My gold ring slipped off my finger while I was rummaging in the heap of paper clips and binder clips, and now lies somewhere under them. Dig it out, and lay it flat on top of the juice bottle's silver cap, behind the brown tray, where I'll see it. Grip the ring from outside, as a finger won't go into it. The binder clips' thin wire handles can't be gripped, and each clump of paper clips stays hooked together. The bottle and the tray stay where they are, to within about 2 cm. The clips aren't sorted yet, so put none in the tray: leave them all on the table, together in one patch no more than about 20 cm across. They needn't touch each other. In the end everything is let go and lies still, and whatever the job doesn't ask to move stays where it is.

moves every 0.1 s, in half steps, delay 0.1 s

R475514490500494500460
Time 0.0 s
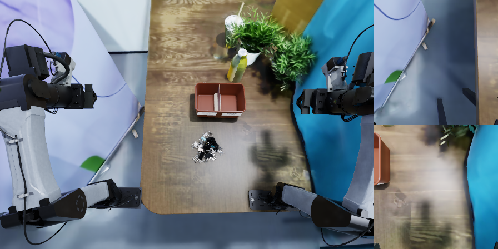C568 R595641323500590545600501498092 L417641329500589545600500500093

R450528481500490500460
R433530474501486498460
R453512480504494498460
R456514480506496499465
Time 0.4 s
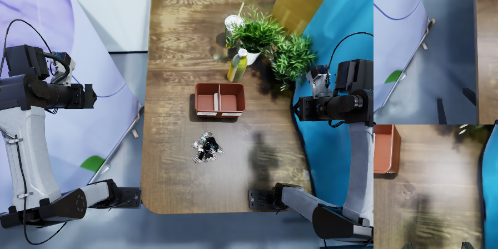C568 R587646320496591542600502506031 L417641329500589545600500500093

R450522481504496498484
R436530473503492499500
R458518483
R461518483504498498500
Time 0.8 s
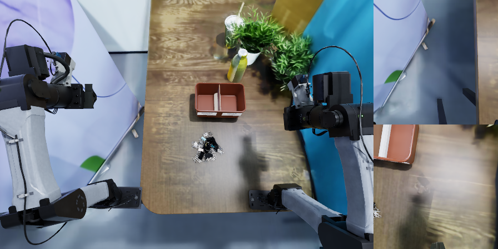C568 R577651316493591541599502514001 L417641329500589545600500500093

R452522482504496498500
R438530477503494499500
R460518485
R460518485504502501500
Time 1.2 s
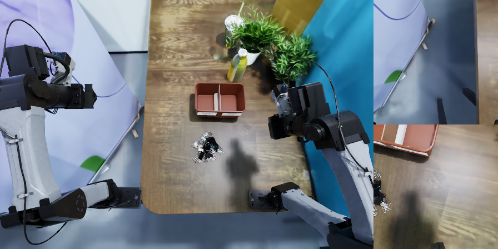C568 R567657312490591539598501522001 L417641329500589545600500500093

R451522483506498499500
R438530477506494499500
R461520486
R463518487504502501500
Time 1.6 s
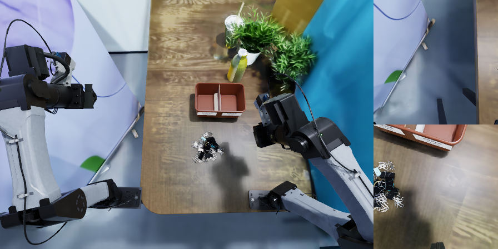C568 R557662308488592538596500529001 L417641329500589545600500500093

R451520486506498502500
R437528479504494501500
R457520488
R458524491503500499500
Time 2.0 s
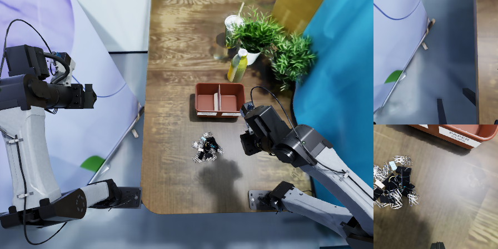C568 R548667303485591538593500536001 L417641329500589545600500500093

R449528489504498501500
R440534481503494499500
R456526487
R462520491503500499500
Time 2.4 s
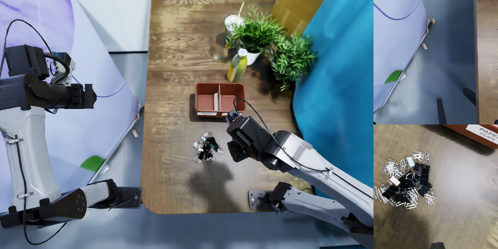C568 R539672300483592536591500542001 L417641329500589545600500500093

R466516496503502499500
R467516495503500499500
R473514496503500499500
R478510497
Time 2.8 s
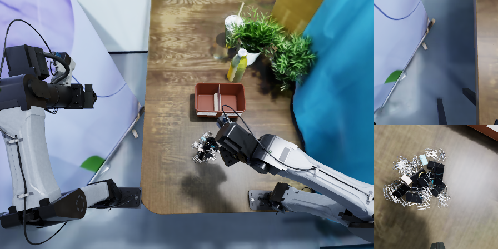C568 R533675298483592535590500544001 L417641329500589545600500500093

R481508499504500501500
R483508500
R484508501
R484508501503502499500
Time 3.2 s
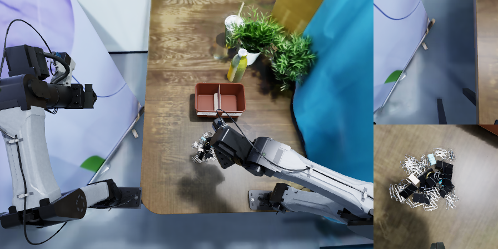C568 R530677296482592535589500546001 L417641329500589545600500500093

R484508501503500499500
R488504504
R492502504
R494500505
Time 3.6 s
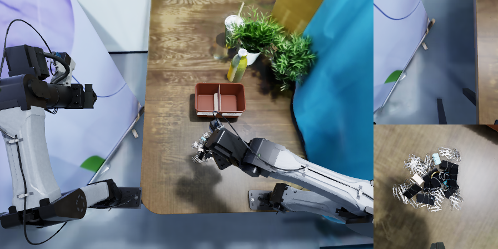C568 R528678296482592535588500547001 L417641329500589545600500500093

R495500504
R497500505
R497498505
R498500506
R499500504
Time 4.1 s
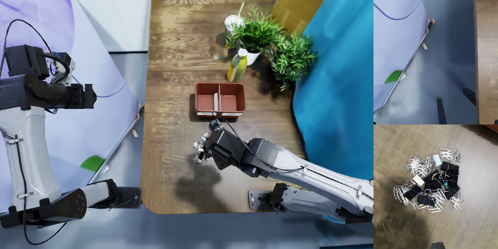C568 R528678296481592535588500547001 L417641329500589545600500500093

hold
hold
hold
hold
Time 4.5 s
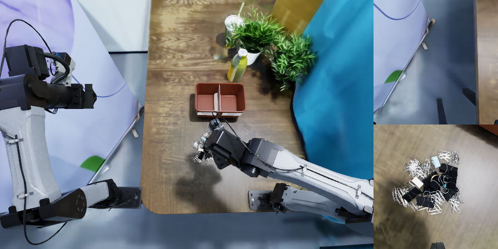C568 R528678297482591536589499546001 L417641329500589545600500500093

R496524509503488502500
R494548520505474503500
R500564522504462501500
R504564522504454501500
R500558517503452502500
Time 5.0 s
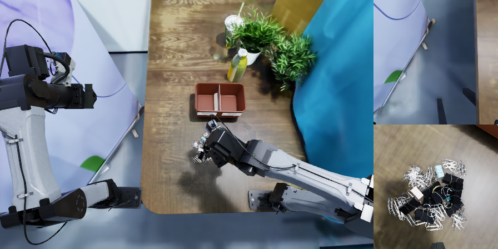C568 R526687301476589538585500553001 L417641329500589545600500500093

R498550511502454501500
R495540507502458501500
R494526501499468502500
R496524499497472501500
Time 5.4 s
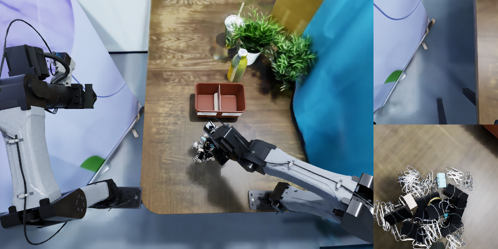C568 R526695304468587536574499567001 L417641329500589545600500500093

R494520501499476502500
R496522502499478502500
R497520501499480502500
R496518502498482503500
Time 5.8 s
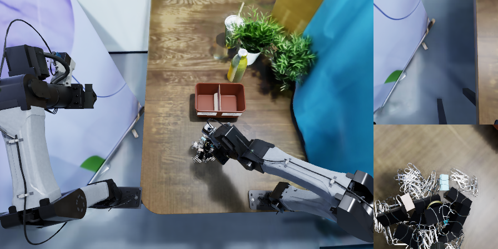C568 R526699306465587534567498574001 L417641329500589545600500500093

R496516502498482503500
R497516501496482502500
R497514501496484502500
R497508498498488503500
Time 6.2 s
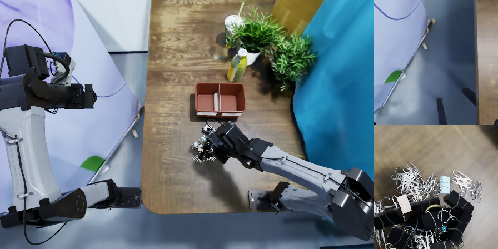C568 R526701307463587533564498577001 L417641329500589545600500500093

R498504496498490503500
R498500496498492503500
R497498498498494503500
R496498499498494503500
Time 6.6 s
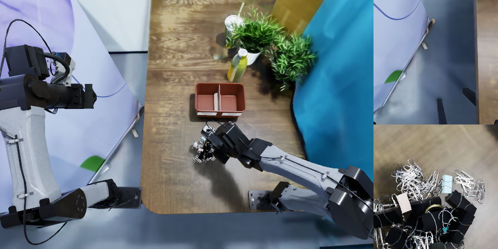C568 R526702306462587532562498579001 L417641329500589545600500500093

R497498498498494503500
R497498498498496503500
hold
hold
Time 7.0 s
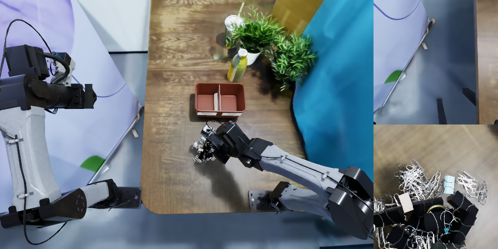C568 R525702306461587530560499580001 L417641329500589545600500500093

hold
hold
hold
R491498492500488500500
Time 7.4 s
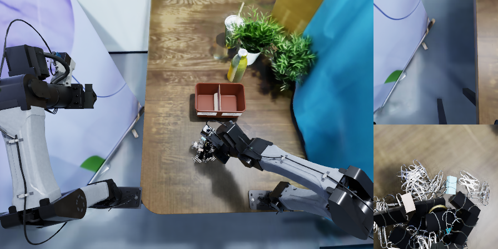C568 R525702306460587530560500580001 L417641329500589545600500500093

R484496482500474500500
R476504481500472500500
R474512485500476500500
R473520494500484500500
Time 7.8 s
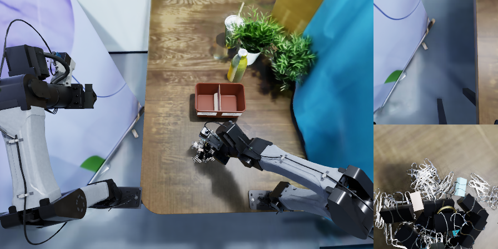C568 R524703305457587526553500585001 L417641329500589545600500500093

R474524499500490500500
R477530499498494499500
R478532497
R486524493
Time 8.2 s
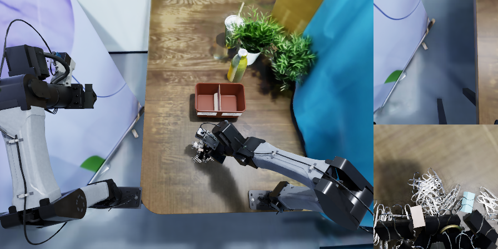C568 R520707306456586525550500587001 L417641329500589545600500500093

R492514490
R496508488
R496506488
R501506496498500499500
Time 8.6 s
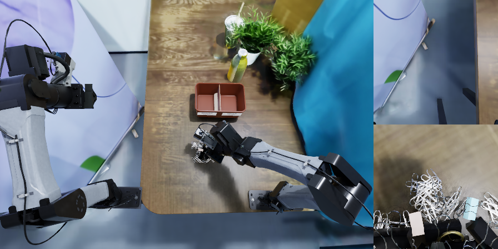C568 R519708306456586525549500587001 L417641329500589545600500500093

R506506502498502499500
R506506502
R504506498
R504506498498502499540
R504506498498502499540
R503504499498502499521
hold
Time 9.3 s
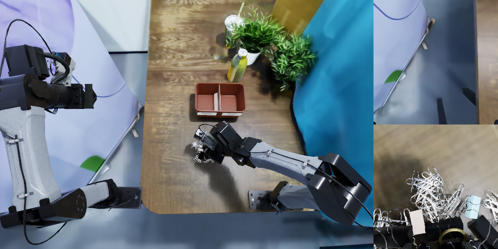C568 R519709306456586525549500587041 L417641329500589545600500500093

hold
hold
hold
hold
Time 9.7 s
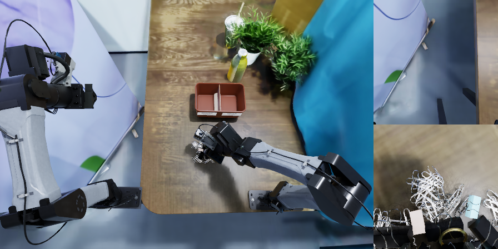C568 R520709306456586524549500587043 L417641329500589545600500500093

R498464506509502508500
R495426511516502518500
R507428507513506513500
R518450502504508505500
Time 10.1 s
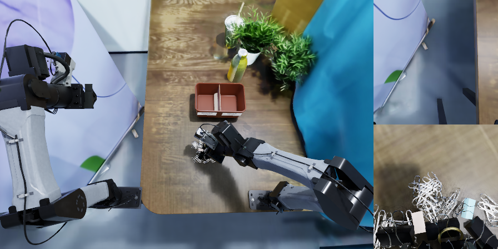C568 R519704307453584528549499587043 L417641329500589545600500500093

R523478499498508496500
R517480504499508497500
R512472508502508501500
R512468511502508501500
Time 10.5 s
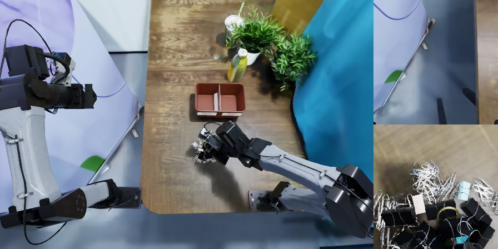C568 R523703304456586526552501586043 L417641329500589545600500500093

R509468511503508499500
R505466513504506501500
R498462518507506505500
R494462520508504506500
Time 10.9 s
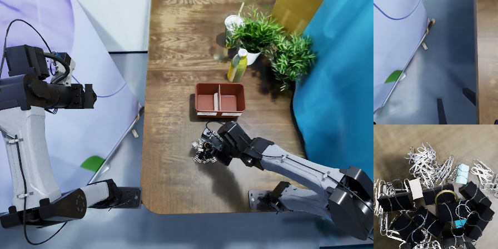C568 R527704303460589523554502584043 L417641329500589545600500500093

R491464520508504506500
R490466518508502506500
R490466518508502506500
R490468518508502506500
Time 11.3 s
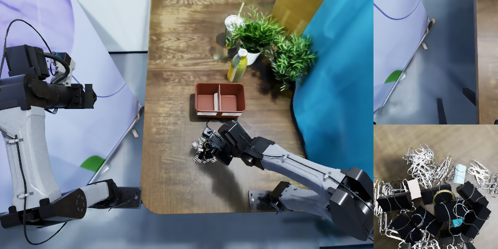C568 R527703303460589523554502584043 L417641329500589545600500500093

R492472516508502506500
R496484509506502502500
R499494504
hold
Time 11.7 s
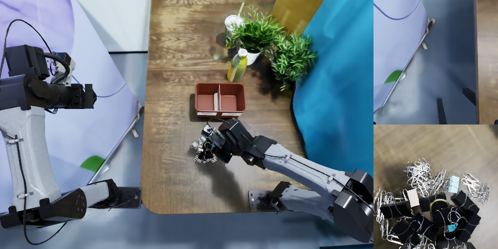C568 R526699305458587527555501584043 L417641329500589545600500500093

hold
hold
hold
R491510489500492500462
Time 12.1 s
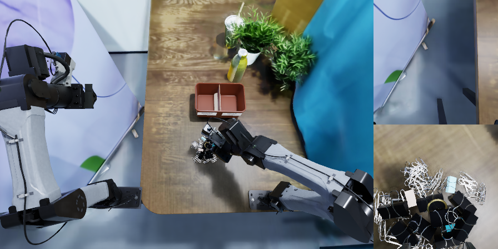C568 R526699306459587528556500583043 L417641329500589545600500500093

R483520479500484500462
R480532479500484500485
R481546478497484498500
R494552477493486493500
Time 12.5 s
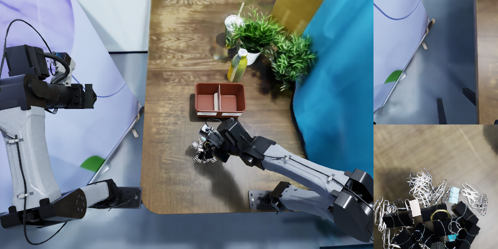C568 R522698306455584529553499585001 L417641329500589545600500500093

R501556477491488492500
R498552482495490494500
R499554480492490494500
R504550476491492492500
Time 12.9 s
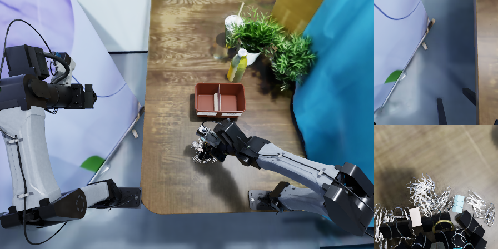C568 R520702307455584529552499585001 L417641329500589545600500500093

R504546476493492493500
R502544479493492495500
R504548481492492494500
R504550481493494493500
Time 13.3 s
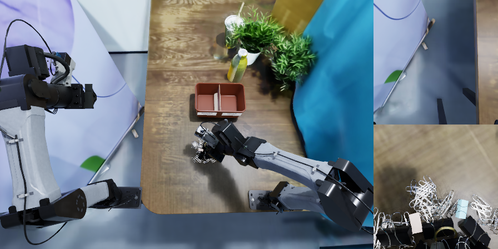C568 R519704308455585528551499586001 L417641329500589545600500500093

R505546479493494493500
R507540476493494493500
R511536476493494493500
R510534478492494494500
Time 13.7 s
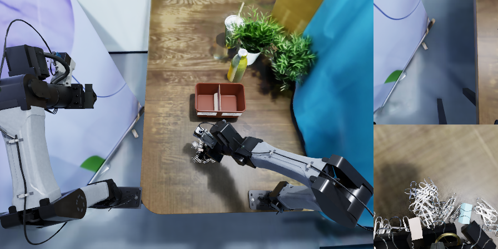C568 R518706308455585528551499586001 L417641329500589545600500500093

R512534479492494494500
R512534479493494493500
R508528481493494495500
R503514488497496498500
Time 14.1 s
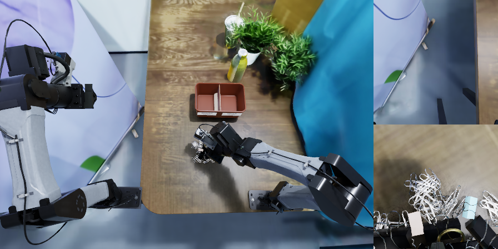C568 R520709306456586526550500586001 L417641329500589545600500500093

R501506491
R500506493
hold
hold
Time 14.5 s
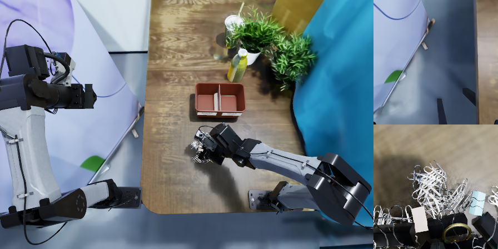C568 R520710305457587524549500587001 L417641329500589545600500500093

hold
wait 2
R500502500
R499502502500500500523
R502502501500500500523
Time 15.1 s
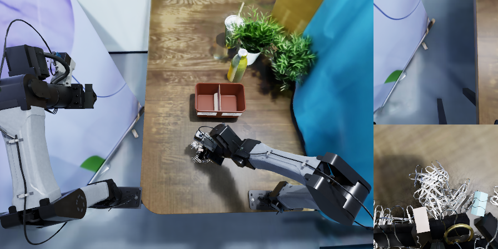C568 R520710305456587524549500587013 L417641329500589545600500500093

R502502501500500500511
hold
hold
hold
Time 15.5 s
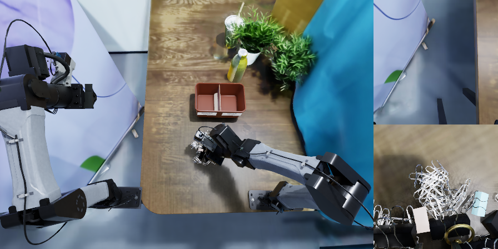C568 R520710305456587524549500587023 L417641329500589545600500500093

R507500507500504500519
R513500516500506500519
R511500512500506500509
R509500511
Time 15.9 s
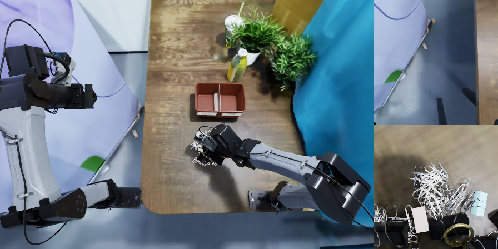C568 R520710305457587524550500587042 L417641329500589545600500500093

R505500506
R504500508
R501462513509502511500
R496426517520502521500
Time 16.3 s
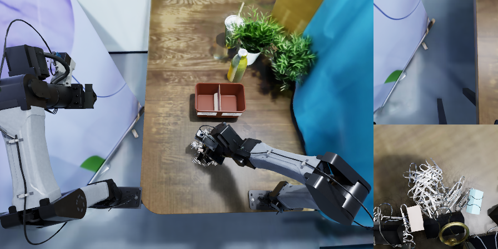C568 R521711306457587525550500587042 L417641329500589545600500500093

R501424513516502516500
R508444506505502506500
R514474500495502497500
R508470506497502498500
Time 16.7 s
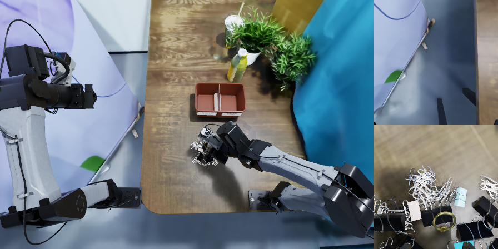C568 R523704306454585528551499586042 L417641329500589545600500500093

R499458512502502501500
R498456513503502502500
R498456513502502501500
R497460515
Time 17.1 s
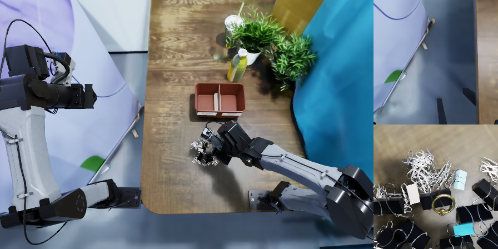C568 R526704304459588524552501585042 L417641329500589545600500500093

R492462516505500506500
R490466515507500507500
R488466514507500507500
R488466514505500506500
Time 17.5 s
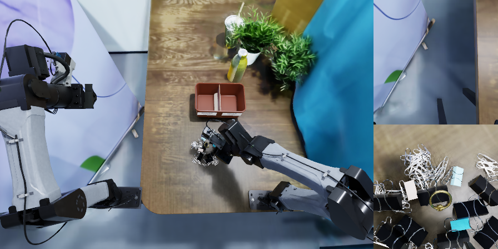C568 R527703304460588524553501585042 L417641329500589545600500500093

R488468514505500506500
R489474512505500506500
R494484505
R498494503
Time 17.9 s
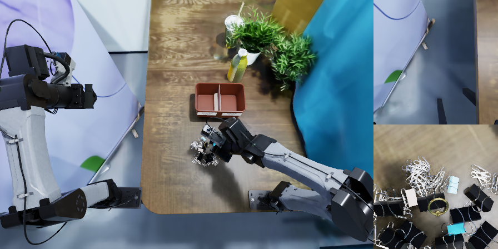C568 R526700306458587526553501585042 L417641329500589545600500500093

hold
hold
hold
hold
R492514504500494500463
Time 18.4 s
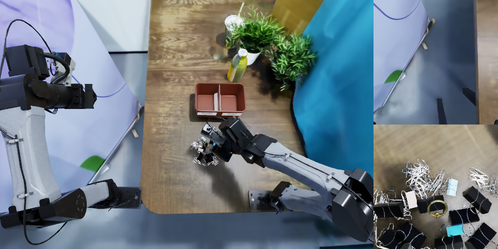C568 R525699306457587526552500585042 L417641329500589545600500500093

R483526510500490500463
R477538513498488499485
R479544510498488496500
R486530507498492499500
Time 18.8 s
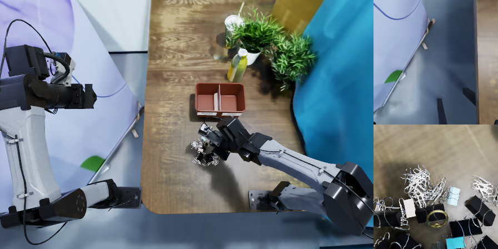C568 R523703308456587524548500587001 L417641329500589545600500500093

R487526505
R487526505
R488532504
R494526498
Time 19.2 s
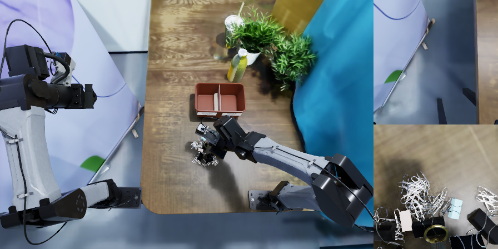C568 R520706310455586524547500588001 L417641329500589545600500500093

R495524497
R492524497
R491530499
R491532496
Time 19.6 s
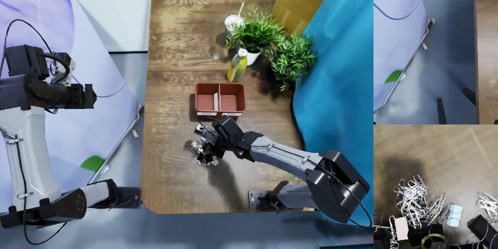C568 R520707311455586524547500588001 L417641329500589545600500500093

R492528494
R496522492
R500518493
R500518493
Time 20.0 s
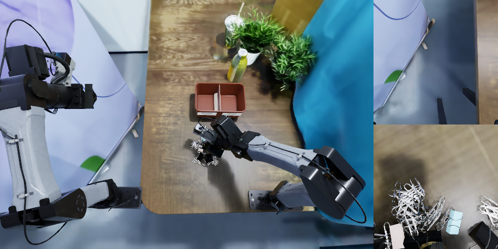C568 R519709312455586524547500588001 L417641329500589545600500500093

R500518493
R498518492
R501516491
R502516489
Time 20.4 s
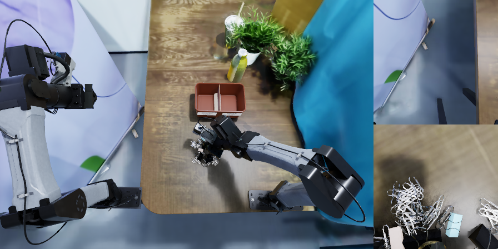C568 R518709312454585524547500588001 L417641329500589545600500500093

R504514491
R505508493
R505504496
R505502496
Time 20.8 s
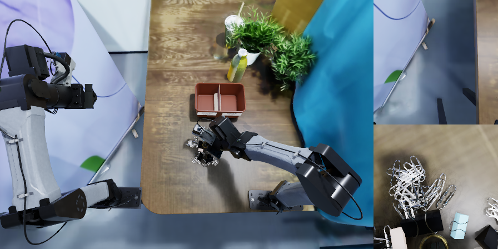C568 R518711311455586523547501588001 L417641329500589545600500500093

R505502496
R506502499
R506502499
R504502498
R504502498
R504502498
R504502498
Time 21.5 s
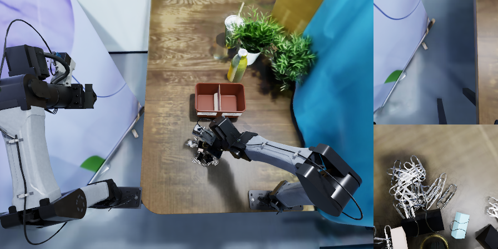C568 R518711311455586523547501588001 L417641329500589545600500500093

hold
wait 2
R499460504509498508500
R497420508518498517500
R501420506514492512500
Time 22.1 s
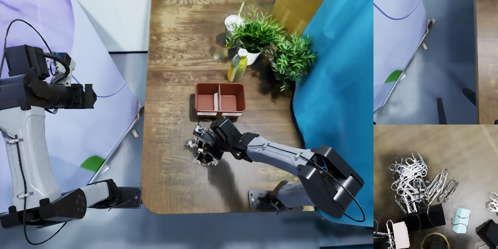C568 R519709310454586523547501588001 L417641329500589545600500500093

R504438505508490506500
R507466505503488499500
R499462512503488502500
R493454514505486506500
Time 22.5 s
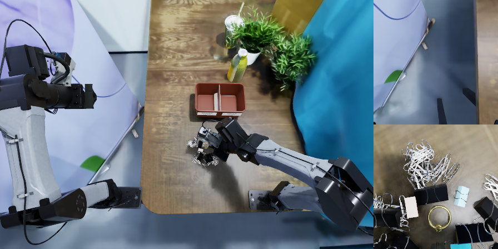C568 R524706306457588521544501590001 L417641329500589545600500500093

R488450518506486509500
R488450518506486509500
R488452518506488509500
R482454519508490510500
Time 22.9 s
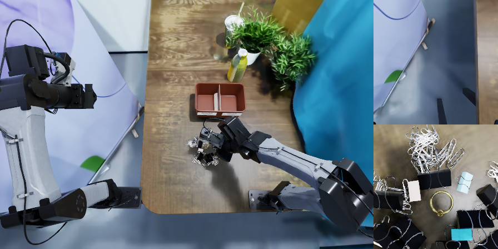C568 R527705305459590516540502592001 L417641329500589545600500500093

R478454521509492511500
R477456523508494513500
R476456525508496513500
R478458526508496513500
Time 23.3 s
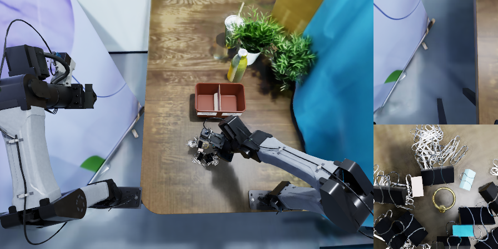C568 R527705305458590515539502592001 L417641329500589545600500500093

R479458524509496511500
R483468518508496510500
R489480509505498506500
R495492504
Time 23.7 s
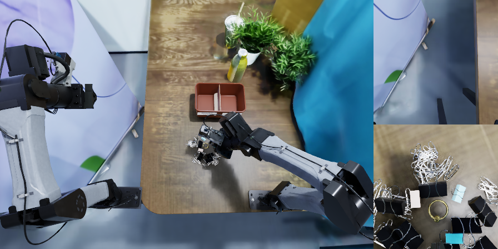C568 R524700307454587517537501593001 L417641329500589545600500500093

R498496503
R498496503
R498498503
R498498503
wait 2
R492516504500496500535
R486532507500490500535
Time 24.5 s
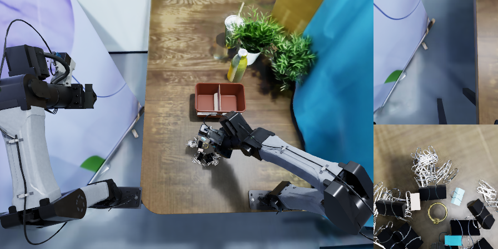C568 R523699308452586519537500593019 L417641329500589545600500500093

R486550503497486498516
R491558496495484494500
R496554492492486494500
R498550492492490494500
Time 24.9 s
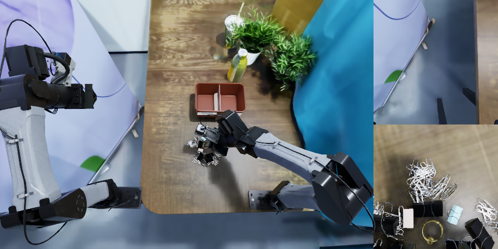C568 R520703310450585518531499595035 L417641329500589545600500500093

R500544490493492495500
R500540490493494495500
R503536488492496494500
R505538486493498493500
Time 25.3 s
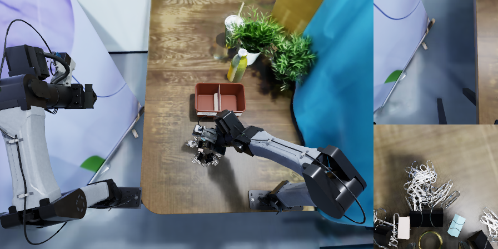C568 R518706311450585516528499596035 L417641329500589545600500500093

R502538487495498494500
R499540487493498495500
R505540482491498492500
R509536480491500492500
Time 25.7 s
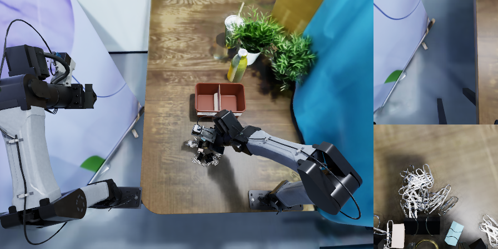C568 R517708313449584516528498596035 L417641329500589545600500500093

R511530481491500492500
R511530481491500492500
R511530481491500492500
R511530481491500492500
R510526482493500493500
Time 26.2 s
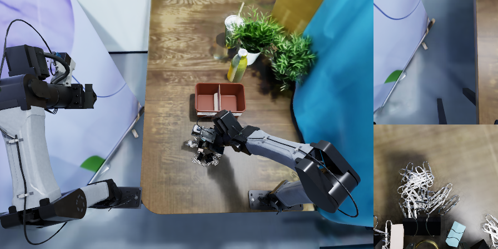C568 R517710312450585515528499596035 L417641329500589545600500500093

R508520484495500494500
R509516487495500497500
R507510493
R506508495
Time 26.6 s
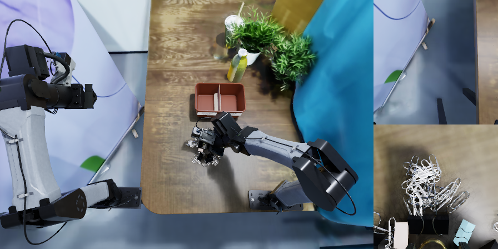C568 R518711311451586514527500596035 L417641329500589545600500500093

R505508496
R505506496
hold
hold
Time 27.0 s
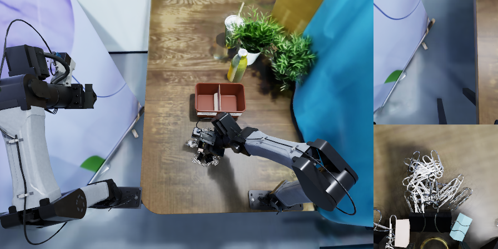C568 R518712310451586513527501596035 L417641329500589545600500500093

hold
hold
R503500499
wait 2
R503500499498502499481
R503500499500502500481
R502500501500500500491
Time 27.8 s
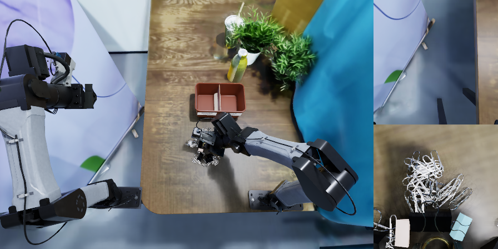C568 R518712310451586513527501596022 L417641329500589545600500500093

R502500501500500500495
R502500501500500500495
R500500500500500500495
R497474505507500505505
R492448509514500512500
R487424515520500516500
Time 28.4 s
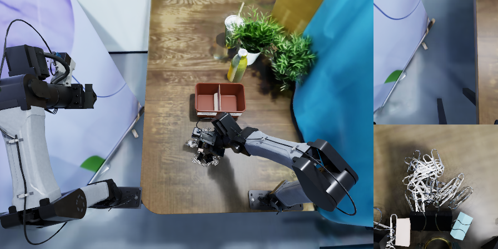C568 R518711310451586513527501596022 L417641329500589545600500500093

R481404524526500522500
R484428520520500516500
R488454514512500511500
R492474512508500506500
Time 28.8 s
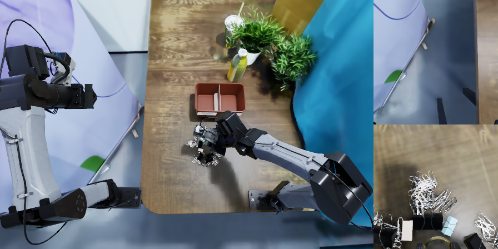C568 R517702311445581520527495596022 L417641329500589545600500500093

R492476512508500506500
R492476512508500506500
R492476512508500506500
R492476512507500505500
R493480510507500505500
R492484509
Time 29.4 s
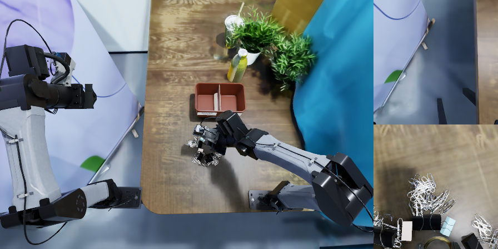C568 R517701312445580521528494596022 L417641329500589545600500500093

R493488507
R494490508
R494490505
R494492505
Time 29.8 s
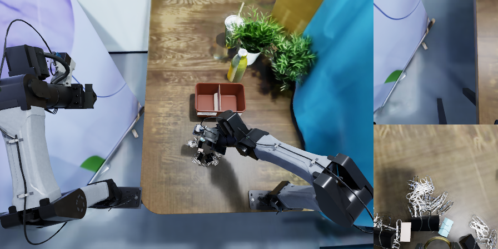C568 R517700312444580522528493596022 L417641329500589545600500500093

R495494504
hold
hold
hold
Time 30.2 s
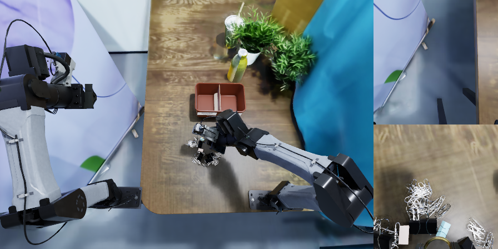C568 R516699313443579523528492596022 L417641329500589545600500500093

R515462527499516502500
R530426555496530502500
R542398577498544503500
R548392589498552506500
R556408592495554504500
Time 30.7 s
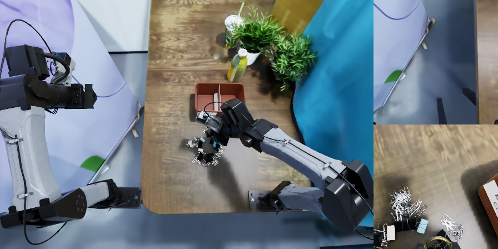C568 R520686321446579530540492591022 L417641329500589545600500500093

R563422599493556503500
R561448595493550503500
R556478584490544500500
R554502573487540498500
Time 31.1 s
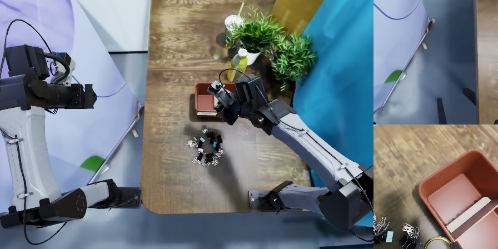C568 R528670337453576545563493578022 L417641329500589545600500500093

R542510553487530498500
R540508554489528498500
R545508562488530499500
R553506575488534499500
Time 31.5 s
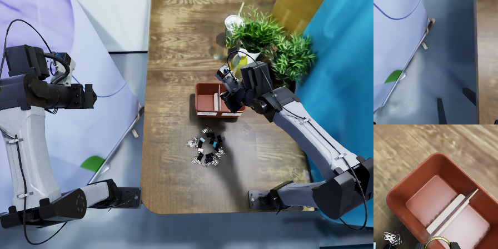C568 R533667346459577550574495567022 L417641329500589545600500500093

R544514556488528499500
R542512555491528499500
R546510560490530500500
R554508573488534499500
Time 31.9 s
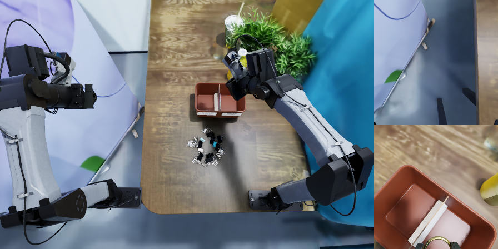C568 R540663358466576555583497556022 L417641329500589545600500500093

R547514556488528499500
R544516556488528499500
R546514560488530499500
R552510572490534500500
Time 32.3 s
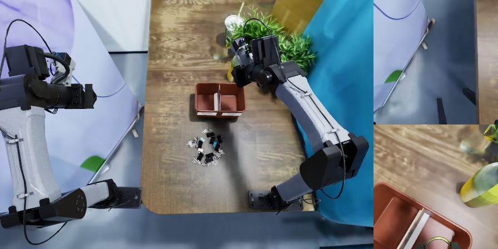C568 R545661367472577557589498546022 L417641329500589545600500500093

R548516557490528500500
R543520547490526500500
R538520540490524500500
R536522539490522500500
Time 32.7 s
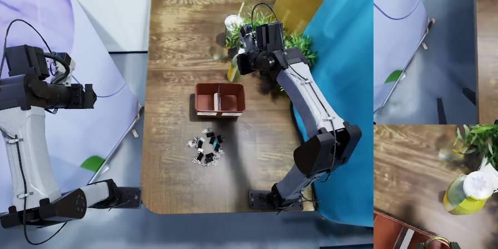C568 R550658376479577560594499534022 L417641329500589545600500500093

R534526535489520498500
R531528529489518498500
R529528525489516498500
R527528521490514500500
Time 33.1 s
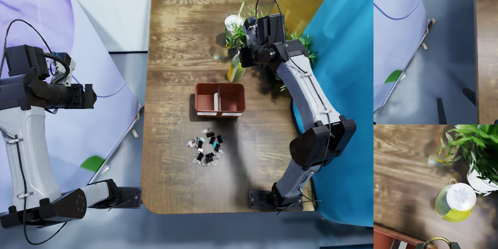C568 R553657381483577561596499528022 L417641329500589545600500500093

R527530521491514499500
R525532520489514498500
R525532520488512499500
R523534516488510499500
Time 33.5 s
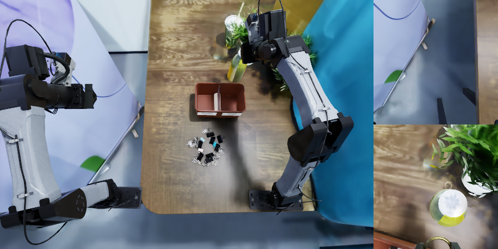C568 R554656384485577561597500523022 L417641329500589545600500500093

R522534510491510499500
R517534507491508499500
R515536506491506499500
R514536505491506499500
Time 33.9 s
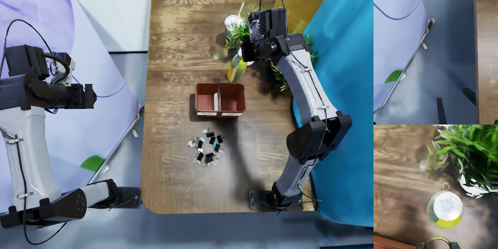C568 R555656385486578562598500522022 L417641329500589545600500500093

R514536505489506498500
R514534505491506499500
R511524502494504498500
R506508499
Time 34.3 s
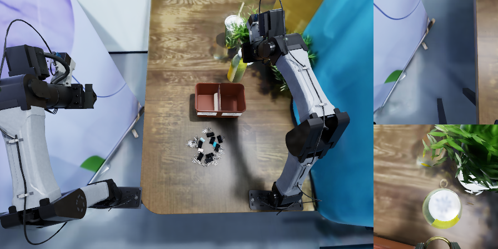C568 R557660386488580559598500519022 L417641329500589545600500500093

R502502497
R499502497
R499502497
R499502497
R499502497
R499502497
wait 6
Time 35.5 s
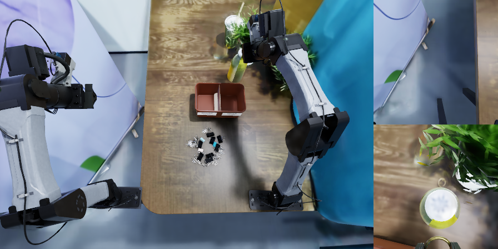C568 R557660386489580559598500519022 L417641329500589545600500500093

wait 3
R499504519
R498508535504500501500
R498510549506500502500
R500506543506500502500
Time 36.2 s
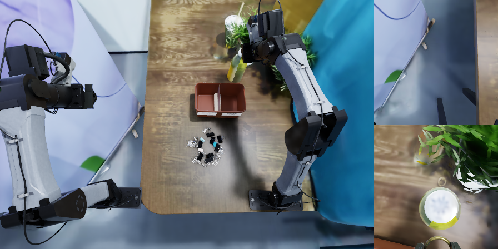C568 R557663388489581558598500519022 L417641329500589545600500500093

R502500540509500501500
R498494538511500502500
R498494538511500502500
R500500536508500503500
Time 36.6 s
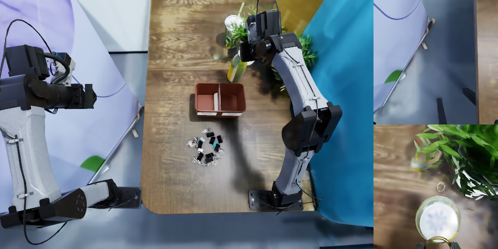C568 R557664391489580559598500518022 L417641329500589545600500500093

R500498532506500502500
R500498529508500503500
R498498525508500503500
R498504521506500502500
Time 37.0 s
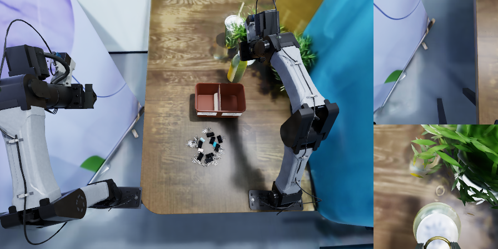C568 R557666393489580560598500518022 L417641329500589545600500500093

R499512516
R500512514
R499516512
R500516510
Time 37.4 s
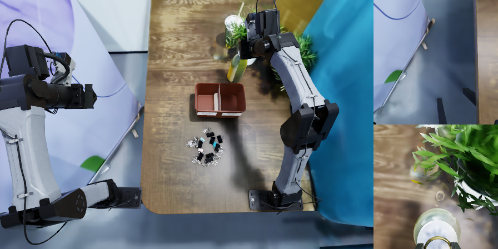C568 R557665394489578561598500518022 L417641329500589545600500500093

R500516510
R500516510
R500514510
R502514508
R501508506
R501502503
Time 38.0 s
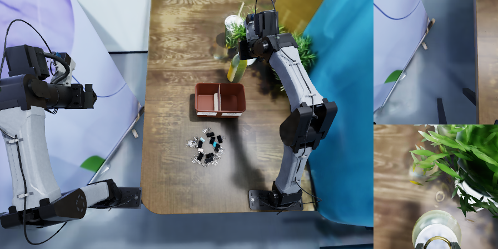C568 R557667395489579561598500518022 L417641329500589545600500500093

R499496502
R499496502
hold
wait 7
R500498500503500499518
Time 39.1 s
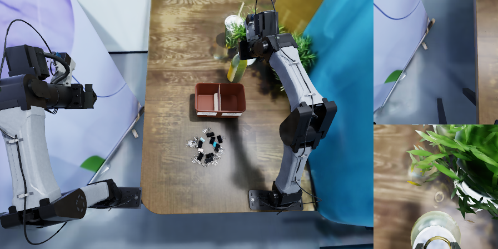C568 R557667396489578561598500518022 L417641329500589545600500500093

R500496500503500499518
R498498499500500500510
R499502494
R501500496
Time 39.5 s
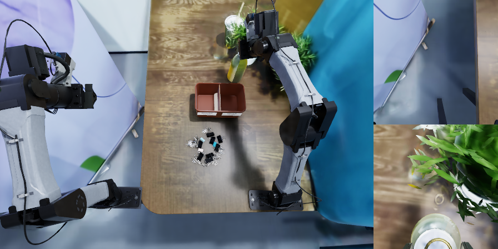C568 R557667396489578562598500518039 L417641329500589545600500500093

R501502496
R502458482509498501500
R504414469518500502500
R511382437524500504500
R516358412532500507500
R511388430525498505500
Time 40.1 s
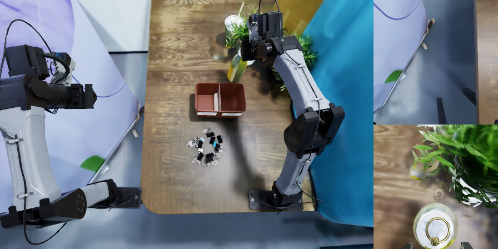C568 R558660390488575565598500518039 L417641329500589545600500500093

R506430463518500502500
R501478491507500500500
R501506496
hold
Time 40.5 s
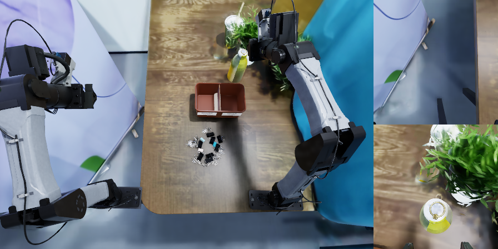C568 R559649384487569571598500518039 L417641329500589545600500500093

R499496497
R498492499
R498490499
R498490499
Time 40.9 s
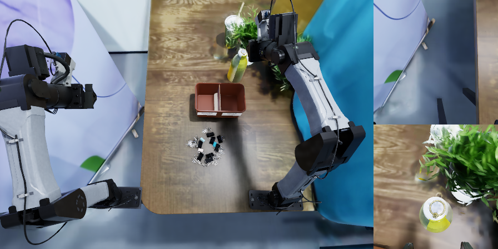C568 R559650384487569571598500518039 L417641329500589545600500500093

R499492497
R499492497
R499492497
R499490497
R499492497
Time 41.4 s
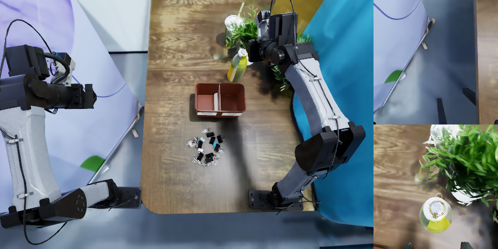C568 R559650384487569571598500518039 L417641329500589545600500500093

R498494499
hold
hold
hold
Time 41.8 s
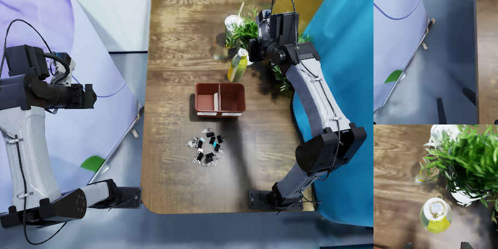C568 R559649383487569572598500518039 L417641329500589545600500500093

hold
hold
hold
hold
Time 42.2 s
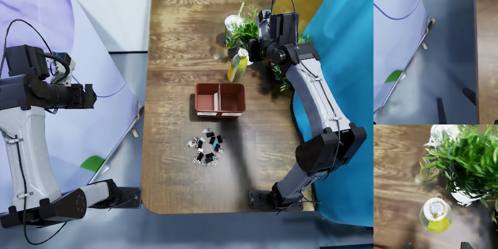C568 R559649383487569572598500518039 L417641329500589545600500500093

hold
hold
hold
hold
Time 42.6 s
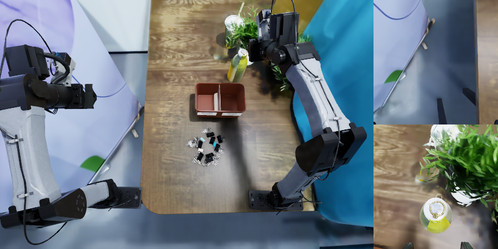C568 R559649383487569572598500518039 L417641329500589545600500500093

hold
hold
hold
hold
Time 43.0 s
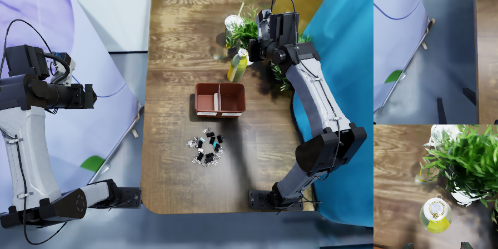C568 R559649383487569572598500518039 L417641329500589545600500500093

done
